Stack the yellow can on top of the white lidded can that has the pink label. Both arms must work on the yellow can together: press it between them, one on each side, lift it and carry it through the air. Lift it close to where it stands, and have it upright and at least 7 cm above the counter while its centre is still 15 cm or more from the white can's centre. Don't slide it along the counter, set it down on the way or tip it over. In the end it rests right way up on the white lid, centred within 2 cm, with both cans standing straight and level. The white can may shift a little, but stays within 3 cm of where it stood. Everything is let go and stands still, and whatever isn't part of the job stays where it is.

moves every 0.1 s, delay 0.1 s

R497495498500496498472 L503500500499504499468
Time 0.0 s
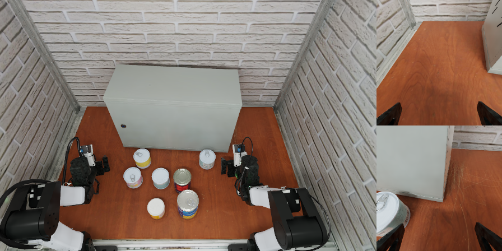C552 R555709370487551585599501515094 L398710369479545587598506521094

R493490497500492495472 L506500501499509499468
R485482496500486492485 L511499501498516498482
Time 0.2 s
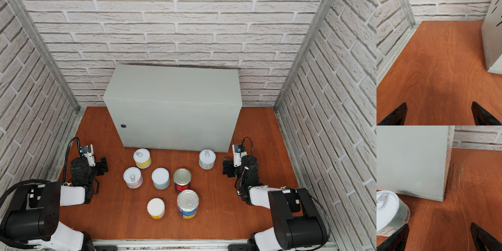C552 R555709370486552584599499517067 L399711369482547586598505518063

R479474498501481490500 L514496502498520498500
R470471501501477488500 L519493503499524498500
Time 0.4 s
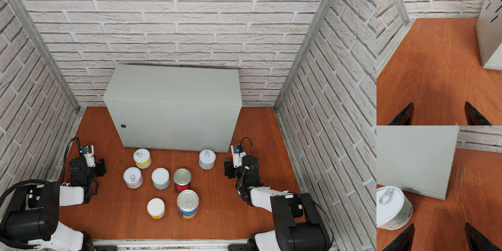C552 R554707369484553584598496521067 L399712368487548586599504513063

R463472502501475487500 L523490505500527498500
R456478501500474487500 L525489505500528498500
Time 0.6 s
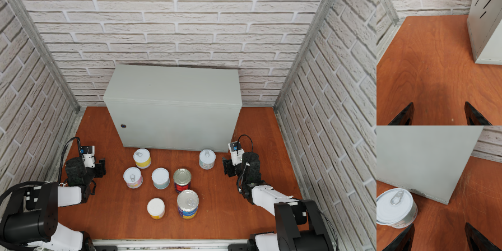C552 R550702370478552582595491531067 L401712368496550587600502503063

R453481500499475487500 L526488504499529498500
R467486500499482490500 L520489503500522499500
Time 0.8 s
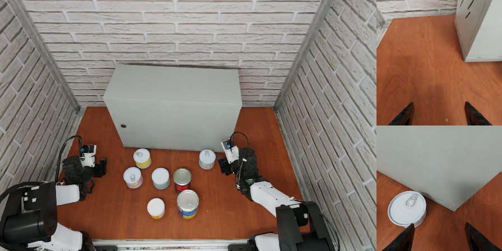C552 R544699370471554579589485543067 L404711369508551586600500491063

R466487502499483491500 L520490502500521499500
R464490503499483490500 L520491500499521499500
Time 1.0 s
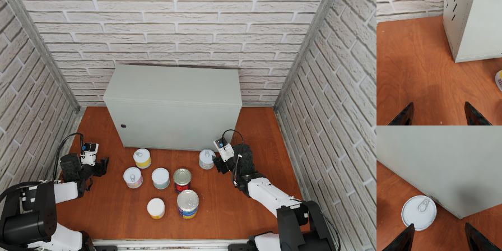C552 R538696370467555576584480551067 L407710370518551584598499480063

R466491503499484492500 L517491501500518499500
R462491504500483491500 L517491501500519498500
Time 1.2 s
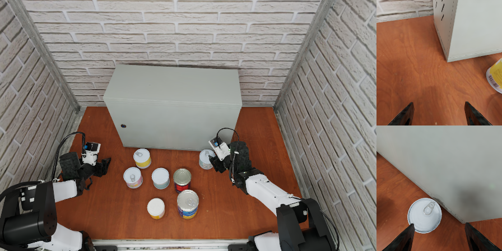C552 R533695371463557573578477558067 L410709370525552582596498472063

R461492504500483491500 L519494499499520498500
R462492505500484492500 L516495499498518498500
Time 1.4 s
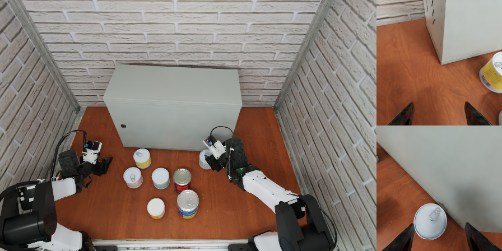C552 R528694371460559570573474563067 L412708370532551580593497464063

R460492506500484491500 L517496499498519498500
R459494506500484491500 L519499497497520497500
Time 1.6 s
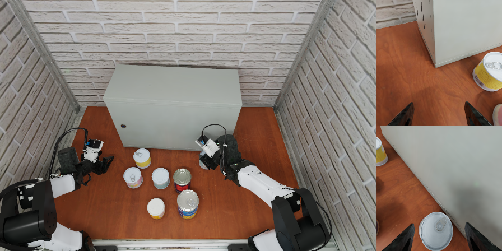C552 R522693372457561567566471569067 L414706371539551577590497457063

R461495505500485492500 L518499496497519497500
R460497505500484491500 L518499496497519497500
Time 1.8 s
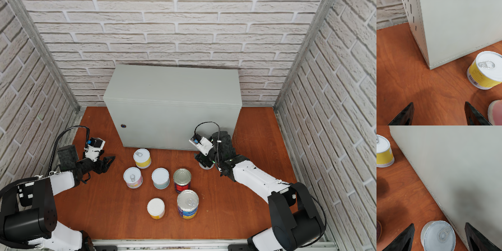C552 R515693373454563563559468574067 L416706371545552573586496449063

R459498505499484490500 L519499495497520496500
R460498505500485491500 L518499495497519496500
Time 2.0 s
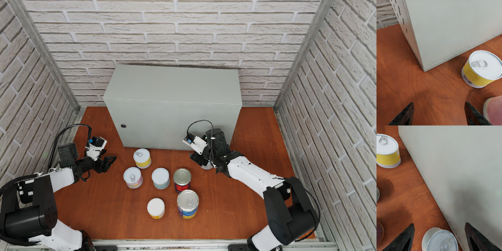C552 R510693374452565559552466579067 L418706371551552568582494443063

R458501504500484491500 L520500494496520496500
R459504503499483490500 L522500493496521496500
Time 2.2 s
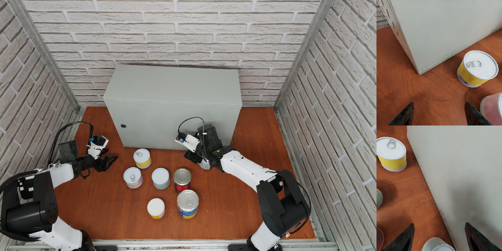C552 R503692376451567556543463582067 L420705372557552563577493437063

R462504503499485491500 L521499493497519496500
R460505502499484491500 L522500492496520495500
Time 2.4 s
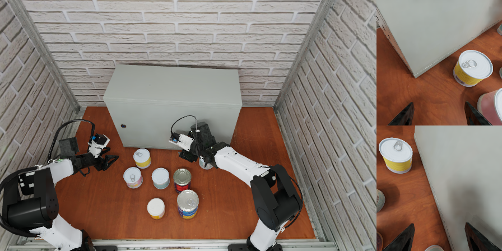C552 R497693377450569552535462585067 L421705373562553558572492431063

R459508500499482490500 L525501490496521495500
R462508500499484491500 L524501491496520495500
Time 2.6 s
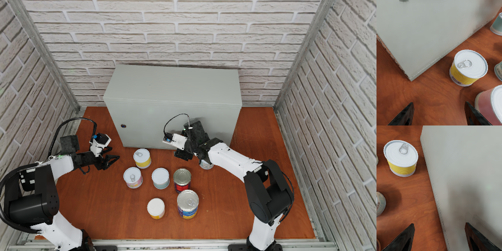C552 R491694378449571548527460587067 L423705373566553553566491426063

R461512498499483491500 L524502489496521494500
R461515496498482490500 L525502488495522493500
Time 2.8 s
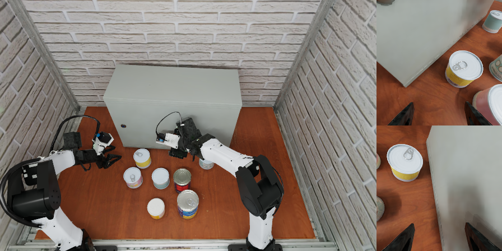C552 R485695379449573545518459589067 L426706373571553546560490420063

R465513497498483491500 L522501489495519493500
R467515496498484492500 L522501487495518493500
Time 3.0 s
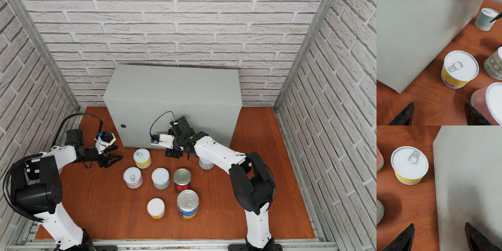C552 R479697380449575541510458590067 L428706374575553539552489415063

R473515493497485492500 L521501485495517493500
R475515493498486493500 L519501487495516493500
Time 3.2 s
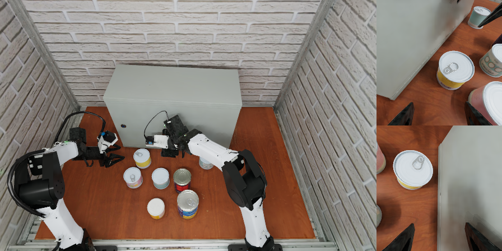C552 R474699380449577537502457591067 L430707374578553533546488412063

R477513492498487494500 L517501488495514493500
R483511491497490495500 L515499487495511494500
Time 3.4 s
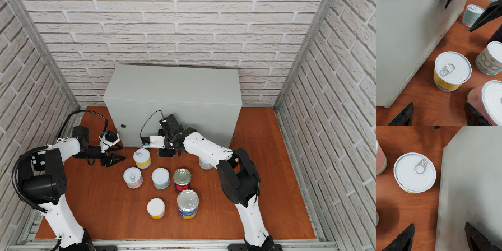C552 R471701381449579534495457590067 L432708374580553527539487409063

R486509492497491496500 L514498488495509494500
R487508493498493496500 L513497489495508493500
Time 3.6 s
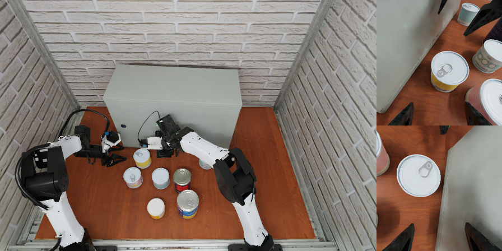C552 R468703380450580532490458590067 L433708373581553523535487407063

R488508492498493497500 L512498491495507493500
R487509492498493497500 L511499491495506493500
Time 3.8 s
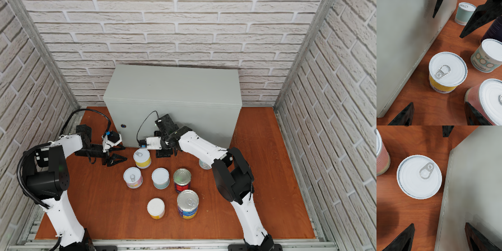C552 R467704380450581531487458590067 L434708373582553521532487406063

R488509492497493497500 L511498490495506493500
R487508493498494497500 L511497491495506493500
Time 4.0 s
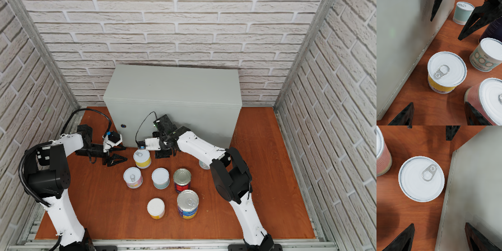C552 R466705380451582530484458590067 L434709373583553519530487406063

R489506493497494498500 L511497492495505493500
R492505492497495498500 L510497492495504494500
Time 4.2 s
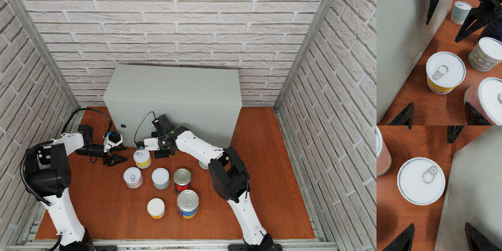C552 R465706380451582529482458589067 L435709373583553517528486405063

R494503493498496499500 L509496491495503494500
R495503493498497499500 L508496492495502494500
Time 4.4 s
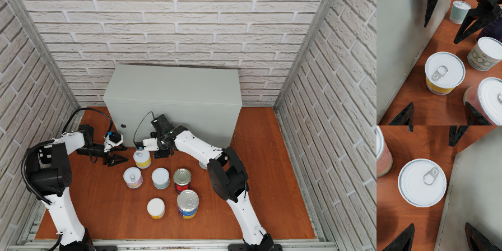C552 R464706380451583528481459589067 L435709373583553516527486405063

R495503493498498499500 L507496493496502494500
R495503493497498499500 L507496493496502494500
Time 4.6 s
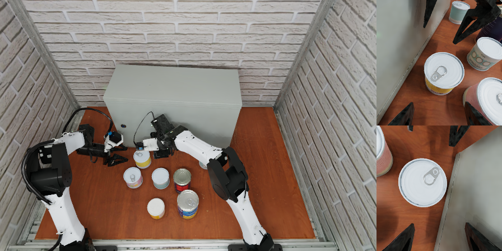C552 R464706380451583528480459589067 L435709372584553515526486405063

R495502494 L507497494496501494500
R496502495 L505497495497501496500
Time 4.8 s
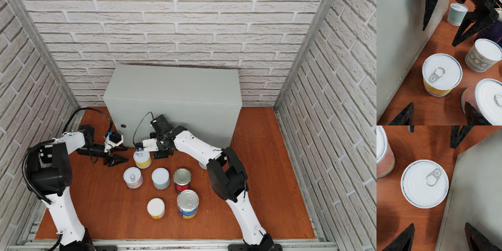C552 R464706379452583527479460589067 L436709372585551514525484404063

R499501497 L503498497498500497500
L501499498
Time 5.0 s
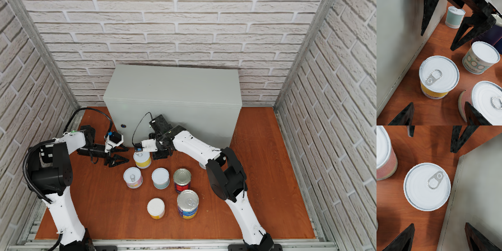C552 R463707379452584525478461589067 L437708371586549512524482405063

hold
hold
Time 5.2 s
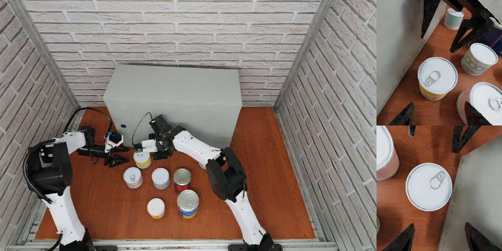C552 R463707378452584525478461590067 L437708371587548512524481405063

hold
hold
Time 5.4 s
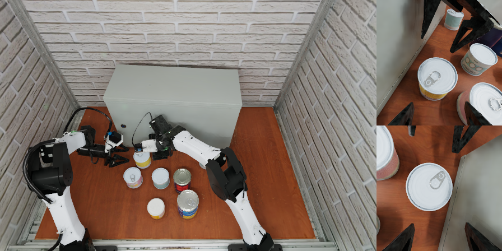C552 R463707378452584525478461589067 L437708371587548512524481405063

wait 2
R500515498 L503513498499500501500
R500528495499500499500 L507525496498500501500
R500529495 L507524496
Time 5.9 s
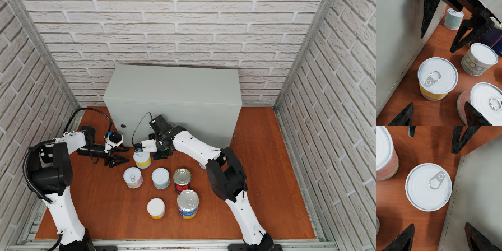C552 R463708378452584525478461589067 L438710370587548512524481405063

R499534494 L508527498
R497531496 L507524502
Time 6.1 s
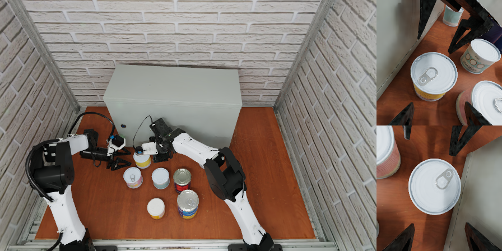C552 R463712377453585523477463590067 L439713369587548511523479405063

R498524498 L505520503
R493515500 L507516503
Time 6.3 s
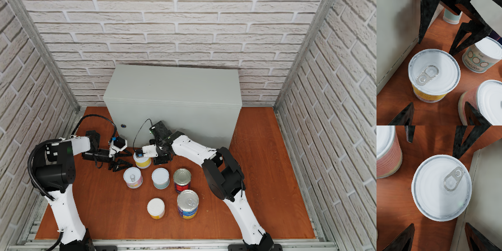C552 R463717376453585523477463590067 L440717369587548511523479405063

R489508501502501502500 L509511505
R486502501502501502500 L511506505
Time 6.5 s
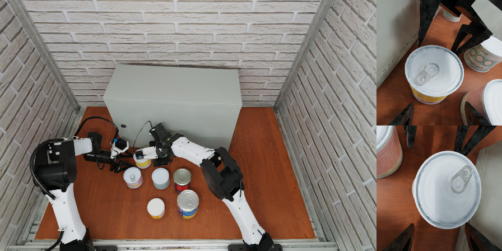C552 R462719376453585522476463590067 L441719369587548511523480405063

R484497502503502503500 L511503505
R486494504503502503500 L508502504
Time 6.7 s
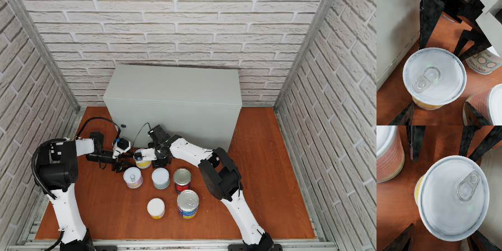C552 R461720375453585522476464590067 L443719370587548511523480405063

R488493503503502503500 L506501504
R487492501503500503500 L506500503500499501500
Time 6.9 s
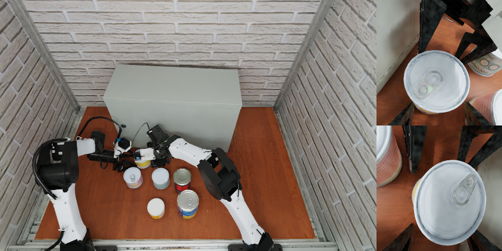C552 R460720376452585523477463590067 L444719371587548511524480405063

R486492499503500504500 L507499503
R484491498503499504500 L507498503501500500500
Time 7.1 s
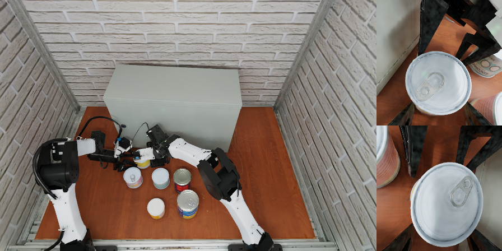C552 R459720376452585523477463590067 L444719371587548512524480405063

R484492498502499504500 L506497503
R485492498502498504500 L505498502
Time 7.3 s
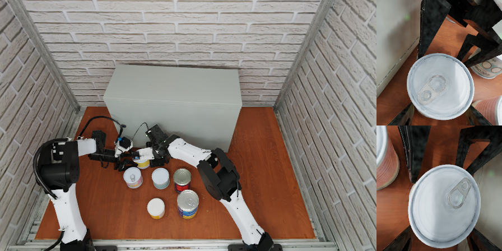C552 R459719376452584524478462590067 L445719372587548512524480405063

R487493497502498504500 L504498502
R489495496501498503500 L504498502
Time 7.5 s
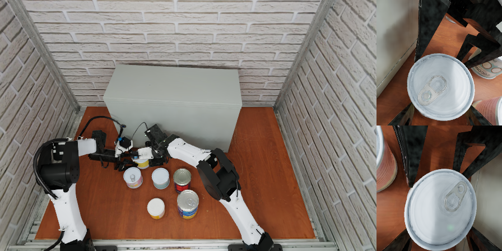C552 R458719376452584524478461590067 L445719372587548512524480405063

R490495496501498503500 L504498502
R490495496501498503500 L504498502
R490495496501498503500 L504498502
R490496496501498503500 L504498502
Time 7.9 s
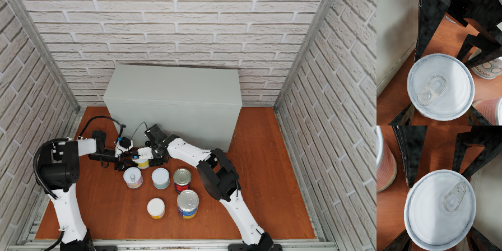C552 R458719376452584525478461590067 L445719372587548512524480405063

R491496496501498503500 L503498501
R491496496501498503500 L503498501
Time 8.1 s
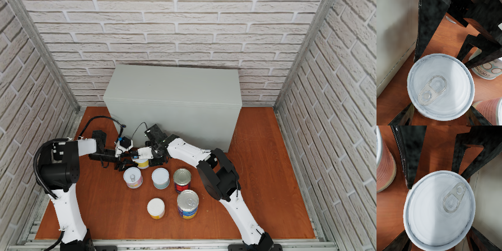C552 R458718377452584525478461589067 L445719372587548512524479405063

R491496496501498503500 L503498501
R491496496501498503500 L503498501
R491496496501498503500 L503498501
R492496496501498503500 L503498501
R492496496500498503500 L503498501
R492496496500498503500 L503498501
R492496496500498503500 L503498501
R492496496500498503500 L503498501
R492496496500498503500 L503498501
R490485492500497503494 L505484501502501499494
R488473487499496504494 L507470501502502498494
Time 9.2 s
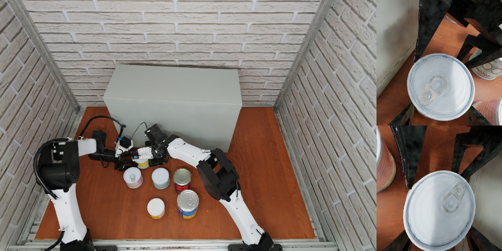C552 R458718377452584525478461589067 L445719372587548512524479405063

R490461486499496504494 L507458500501501498494
R492449486499496504505 L508447500501501498504
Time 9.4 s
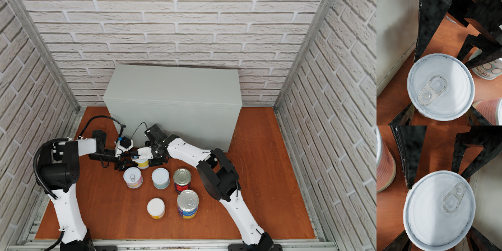C552 R458718376452584525479462590066 L445719371586549511525479405063

R498437486500495504500 L512434501502500497500
R504429486500494504500 L515425502503500495500
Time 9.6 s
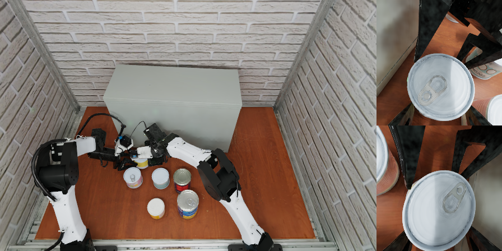C552 R458714376452584524480462590066 L445714371585552511525478406063

R515430483500493504500 L526427503505499495500
R523433481500492505500 L536431504506498494500
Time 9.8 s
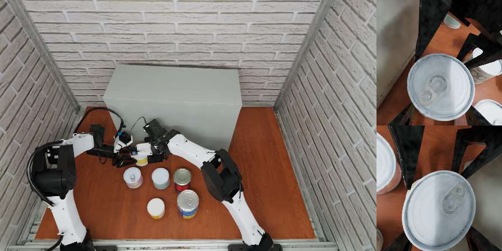C552 R459707375452584525480462590066 L446708371584553511526479406063

R531445480500491505500 L544442505507497494500
R533455479500491506500 L547451506507497494500
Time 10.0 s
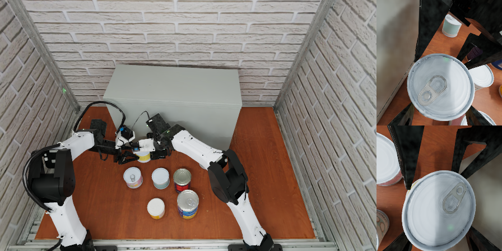C552 R464699375452584526480460590066 L451700370584553512526480405063

R527466479499491507500 L541462507507497494500
R526473479498491507500 L541468508507498494500
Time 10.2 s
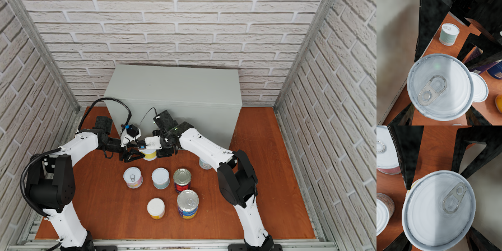C552 R471695375453584527480459589066 L458695370584552513526481405063

R527476480498491508500 L543470508508498494500
R523477481499491508500 L538470509509497495500
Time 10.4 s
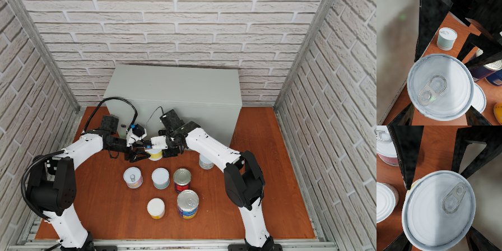C552 R479694373454585527480461590066 L466694369585552512525480405063

R521476483500491509500 L536469509510498495500
R519476485501492509500 L535469510512498495500
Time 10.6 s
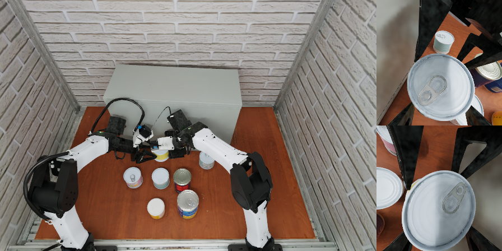C552 R483693373454585526480462590066 L470694368585552511525479406063

R512478479500493509500 L528472503512499495500
R504480473500493509500 L520474497512500495500
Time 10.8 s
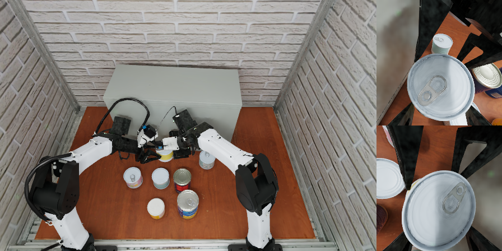C552 R488693372454585526480462590066 L475694367585552511525479406063

R486482476500493509500 L500475493511500495500
R472483483501494508500 L486477492510501495500
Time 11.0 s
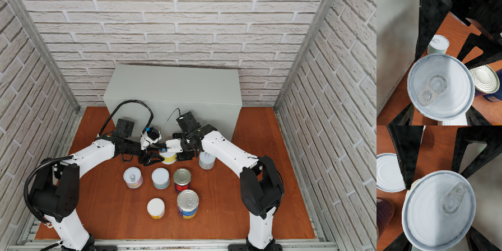C552 R490693369454585525480462590066 L477694364585552510525478406062

R459484484501494508500 L473478491510501495500
R452484484501494507500 L466480489510501495500
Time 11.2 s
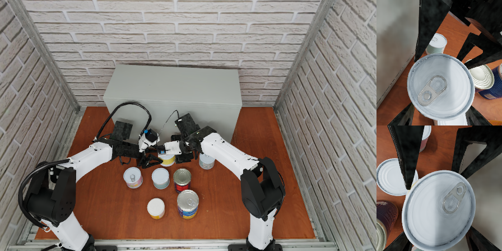C552 R488693366453585525479462590065 L475693361585552511526478406062

R458485488501494507500 L473481493510501495500
R458486487501494506500 L472482491509501494500
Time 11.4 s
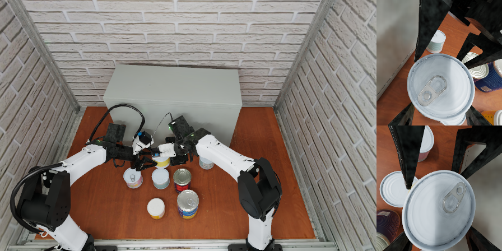C552 R482693364452585524477462590065 L469693358584552513527478406062

R458487485500495505500 L472483488509502494500
R460487486500495505500 L473483489509502494500
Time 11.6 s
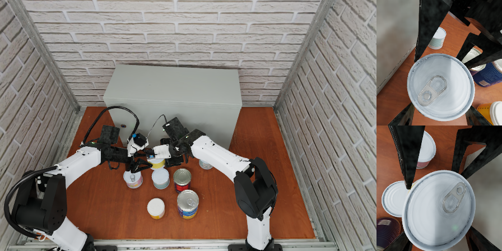C552 R477693362452584523476462589065 L464693356584552514529478407062

R458487484500495505500 L471482486508502494500
R458487482500494504500 L471482484508502493500
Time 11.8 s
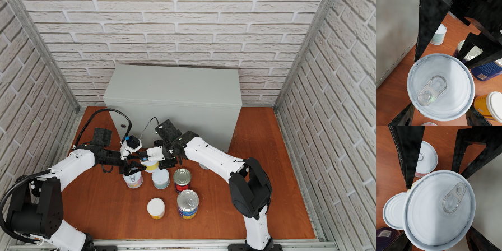C552 R471693360451584522475462589065 L459694354584553515531479407062

R462488484499495504500 L475482485508502493500
R459488484500494504500 L474483485508502493500
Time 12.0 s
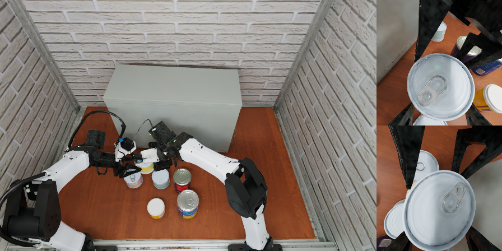C552 R466693358450584521473462588065 L453693352583553517532479408062

R458489484501495505500 L473484486508501493500
R465489488501495505500 L481484489508502492500
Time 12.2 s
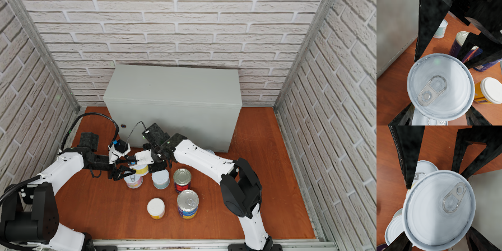C552 R461693356450584521472462588065 L448693350583553518534479408062

R466492490502495506500 L484491491507502492500
R469493494502496506500 L487496495507501492500
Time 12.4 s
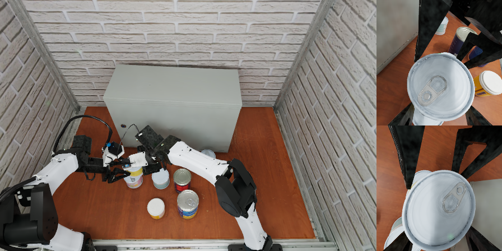C552 R456693354449584520471461587065 L444694348582553520535480409062

R471493496503496506500 L489496497506501492500
R477498496502497506500 L493498500506501492500
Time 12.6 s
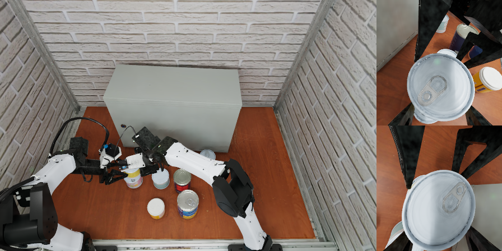C552 R453695353449584520469461587065 L440696346582554521536480409062

R483499497502497505500 L498498503507501492500
R486501497502497505500 L499498504507501492500
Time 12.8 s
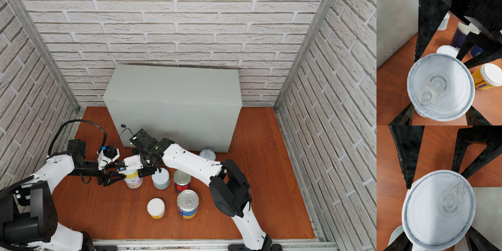C552 R452696353449584520469461587065 L439697346582554521536480409062

R487502497501497505500 L499498505507501492500
R488501497501497505500 L499495507508501493500
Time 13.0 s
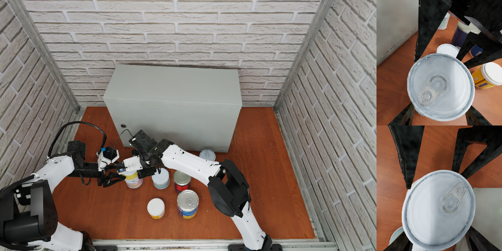C552 R451698352450584520469461587065 L439698346582553521536480409062

R490499497501497504500 L501495505506501493500
R491498497501498504500 L502495504505501493500
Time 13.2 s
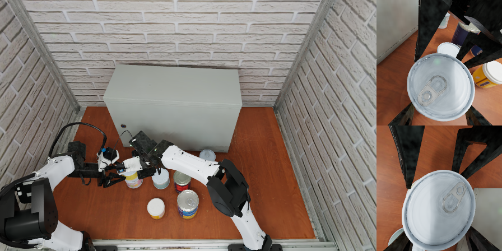C552 R451699352450584520469461587065 L439699346582553521536480409062

R493498498501498503500 L503497503504501494500
R494498498500498503500 L504499502503501494500
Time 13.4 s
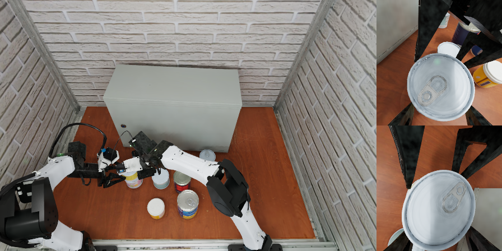C552 R451699352450584520469461587065 L439700346582553521536480409062

R493497498500498503500 L503497502503500495500
R493495498500498503500 L503496502503500495500
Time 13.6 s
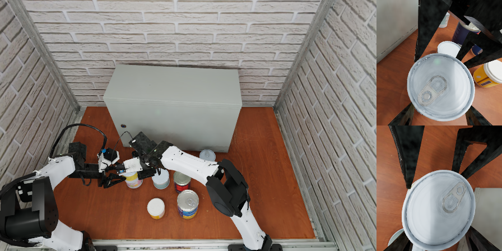C552 R451700352450584520469461587065 L439701346582553521536480409062

R493494498501498504500 L503494502503501495500
R493493498501498504500 L503493502503501495500
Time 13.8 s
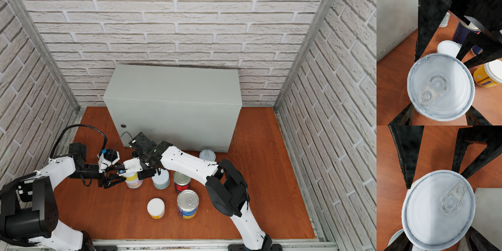C552 R451701352451585520469461587064 L439701346582553521536480409062

R493493498501498504500 L503493502503501495500
R493493498501498504500 L503493502503501495500
R493493498501498504500 L503493502503501495500
R493493498501498504500 L503493502503501495500
R493493498501498504500 L503493502503501495500
R493493498501498504500 L503493502503501495500
R493493498501498504500 L503493502503501495500
R493493498501498504500 L503493502503501495500
R493493498501498504500 L503493502503501495500
R493493498501498504500 L503493502503501495500
R494497498501498504500 L504497503503501495500
R494501499501498504500 L504501503503501495500
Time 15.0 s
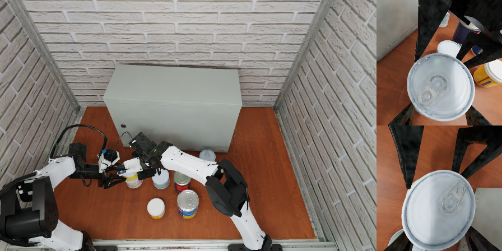C552 R451701352451585520469461587064 L439701346582553521536480409062

R494501499501498504500 L504501503503501495500
R494499499501498504500 L504500503504501495500
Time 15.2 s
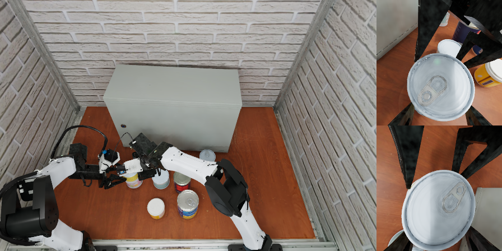C552 R451702352451585520469462587064 L439703346582553521536480409062

R498498501501498503500 L501497503503500495500
R502498503501499501500 L498496502503500496500
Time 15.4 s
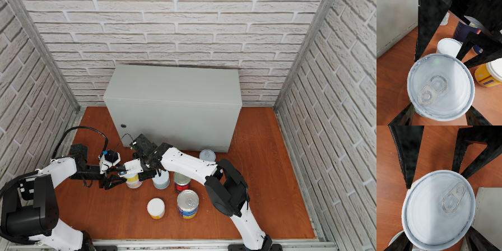C552 R451703352451585520469462587064 L439704346582553521536480409062

R516501508500501497514 L491497499502499497514
R530505512500504494508 L485498497501499499507
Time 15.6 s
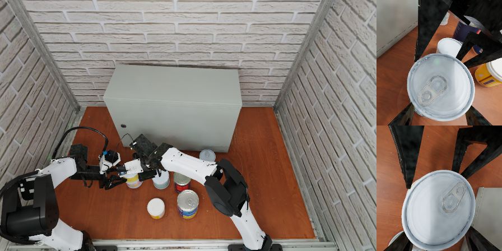C552 R451703352450584519469461587067 L439704346582553521536480409064

R545510518500507489500 L478500494499498501500
R555514523500509486500 L479502494498498502500
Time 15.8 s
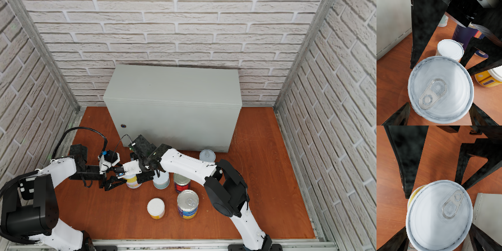C552 R449702351447583518467460586075 L438703346583552521535481408071

R559503524499509485519 L477491492499499502525
R563493525499509485519 L477481490499500502525
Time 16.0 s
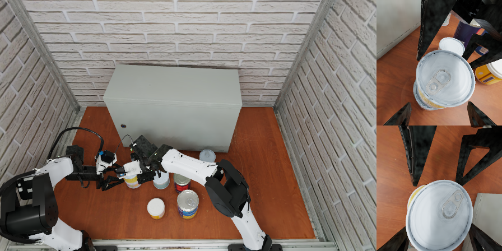C552 R450702351447583518467460586078 L436703345583552522537480409075

R560475524499509488512 L475468489499500502514
R552457521500507492500 L477460487
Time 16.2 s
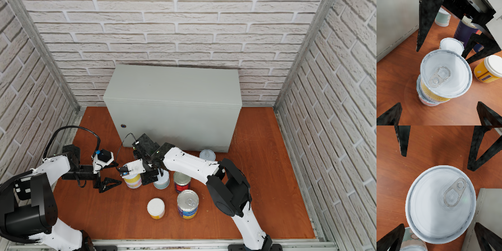C552 R454703352450585517466462586093 L433700346582552523537481409094

R540449517501505496500 L483459484498502501500
R533449514501504497500 L487460483498503501500
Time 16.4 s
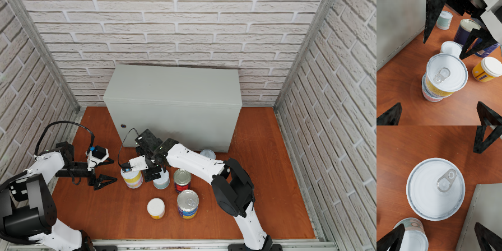C552 R456693353448583518467461586093 L429692346582552524537483409094

R535470513500505495500 L492475483497502501500
R538488514498506491500 L494487484496501501500
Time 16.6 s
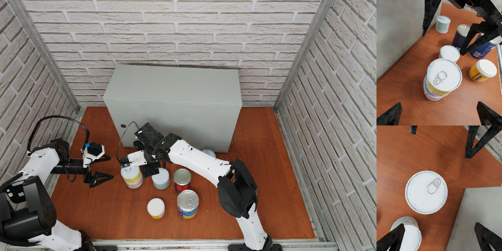C552 R455687353444581518467459585093 L429688346583551523536483408094

R540502514498507489500 L494495486497500501500
R539503516498508489500 L493497489
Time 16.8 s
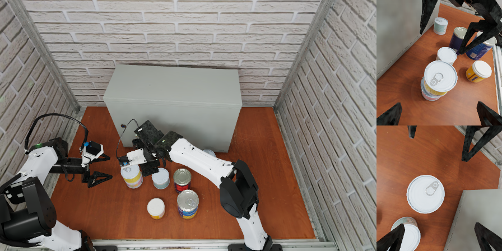C552 R455685352444581517466459585093 L429686344583551522535481408094

R538503518499508490500 L493497491
R538503519500509490500 L492497492
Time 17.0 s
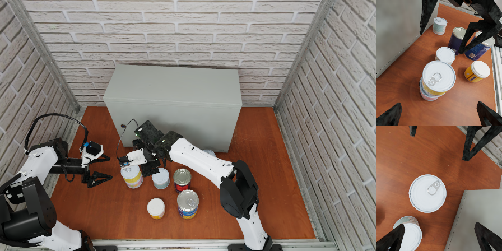C552 R456685352445582516465460585093 L429686344583551521535481408094

R534502517500508491500 L494498493
R526500510500506493500 L496500495
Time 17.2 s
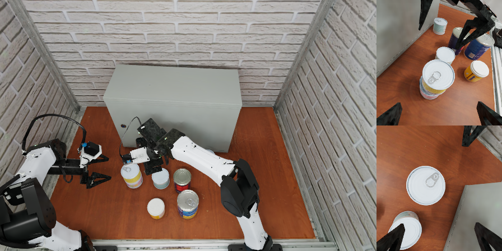C552 R459686355447583518467461586093 L428685343583551522536481409094

R515499501500503495500 L498501497
R508499498500501497500
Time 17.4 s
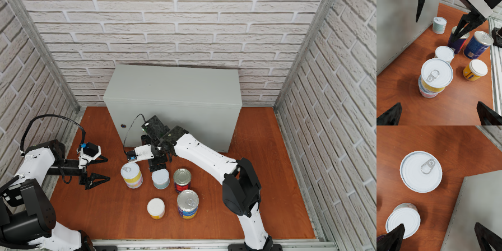C552 R463686358451585520469462587093 L428685342583552521536480409094

R503501497
R500502498
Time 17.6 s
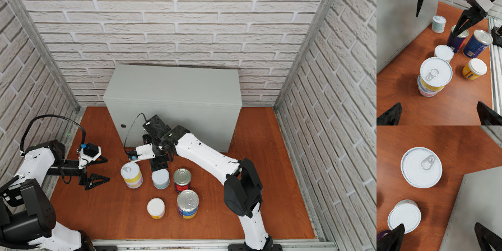C552 R465685358452585520469462587093 L428686342583552521536480409094

R499503498
R498502498
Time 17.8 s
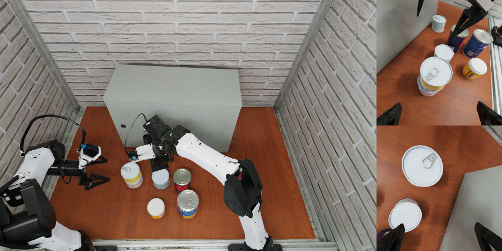C552 R465685358453586520469462587093 L428686342583553521536480409094

R498502499
R498502499
R498502499
R498502499
R498502499
R498502499
R498502499
R498502499
R498502500
R499502500
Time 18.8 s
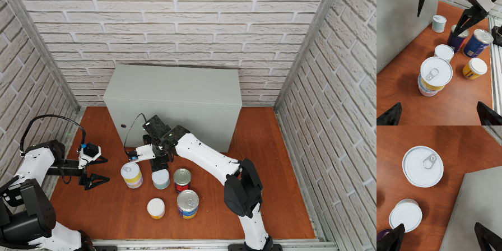C552 R465685357453586520469462587093 L427686342582553521536480409094

hold
R500502499
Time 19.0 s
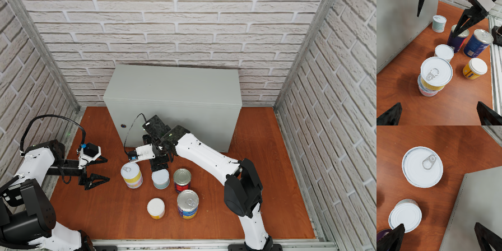C552 R465685357452585521469462587093 L427686342582553521536481409094

R500502499
R500502499
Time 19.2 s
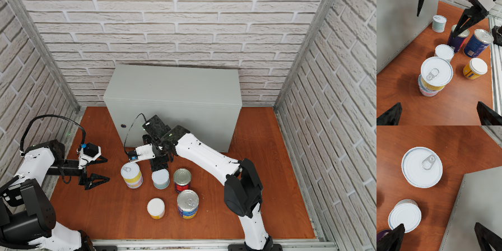C552 R465685357452585521469462587093 L427686342582553521536481409094

R500502499
R500502499
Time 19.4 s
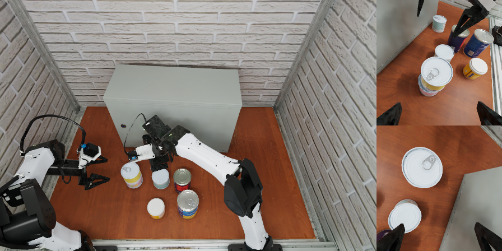C552 R465685357452585521469462587093 L427686342582553521536481409094

R500502499
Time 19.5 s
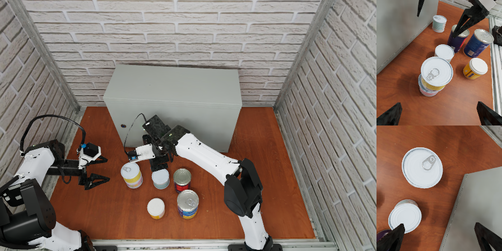C552 R465685357452585520469462587093 L427686342582553521536481409094

done
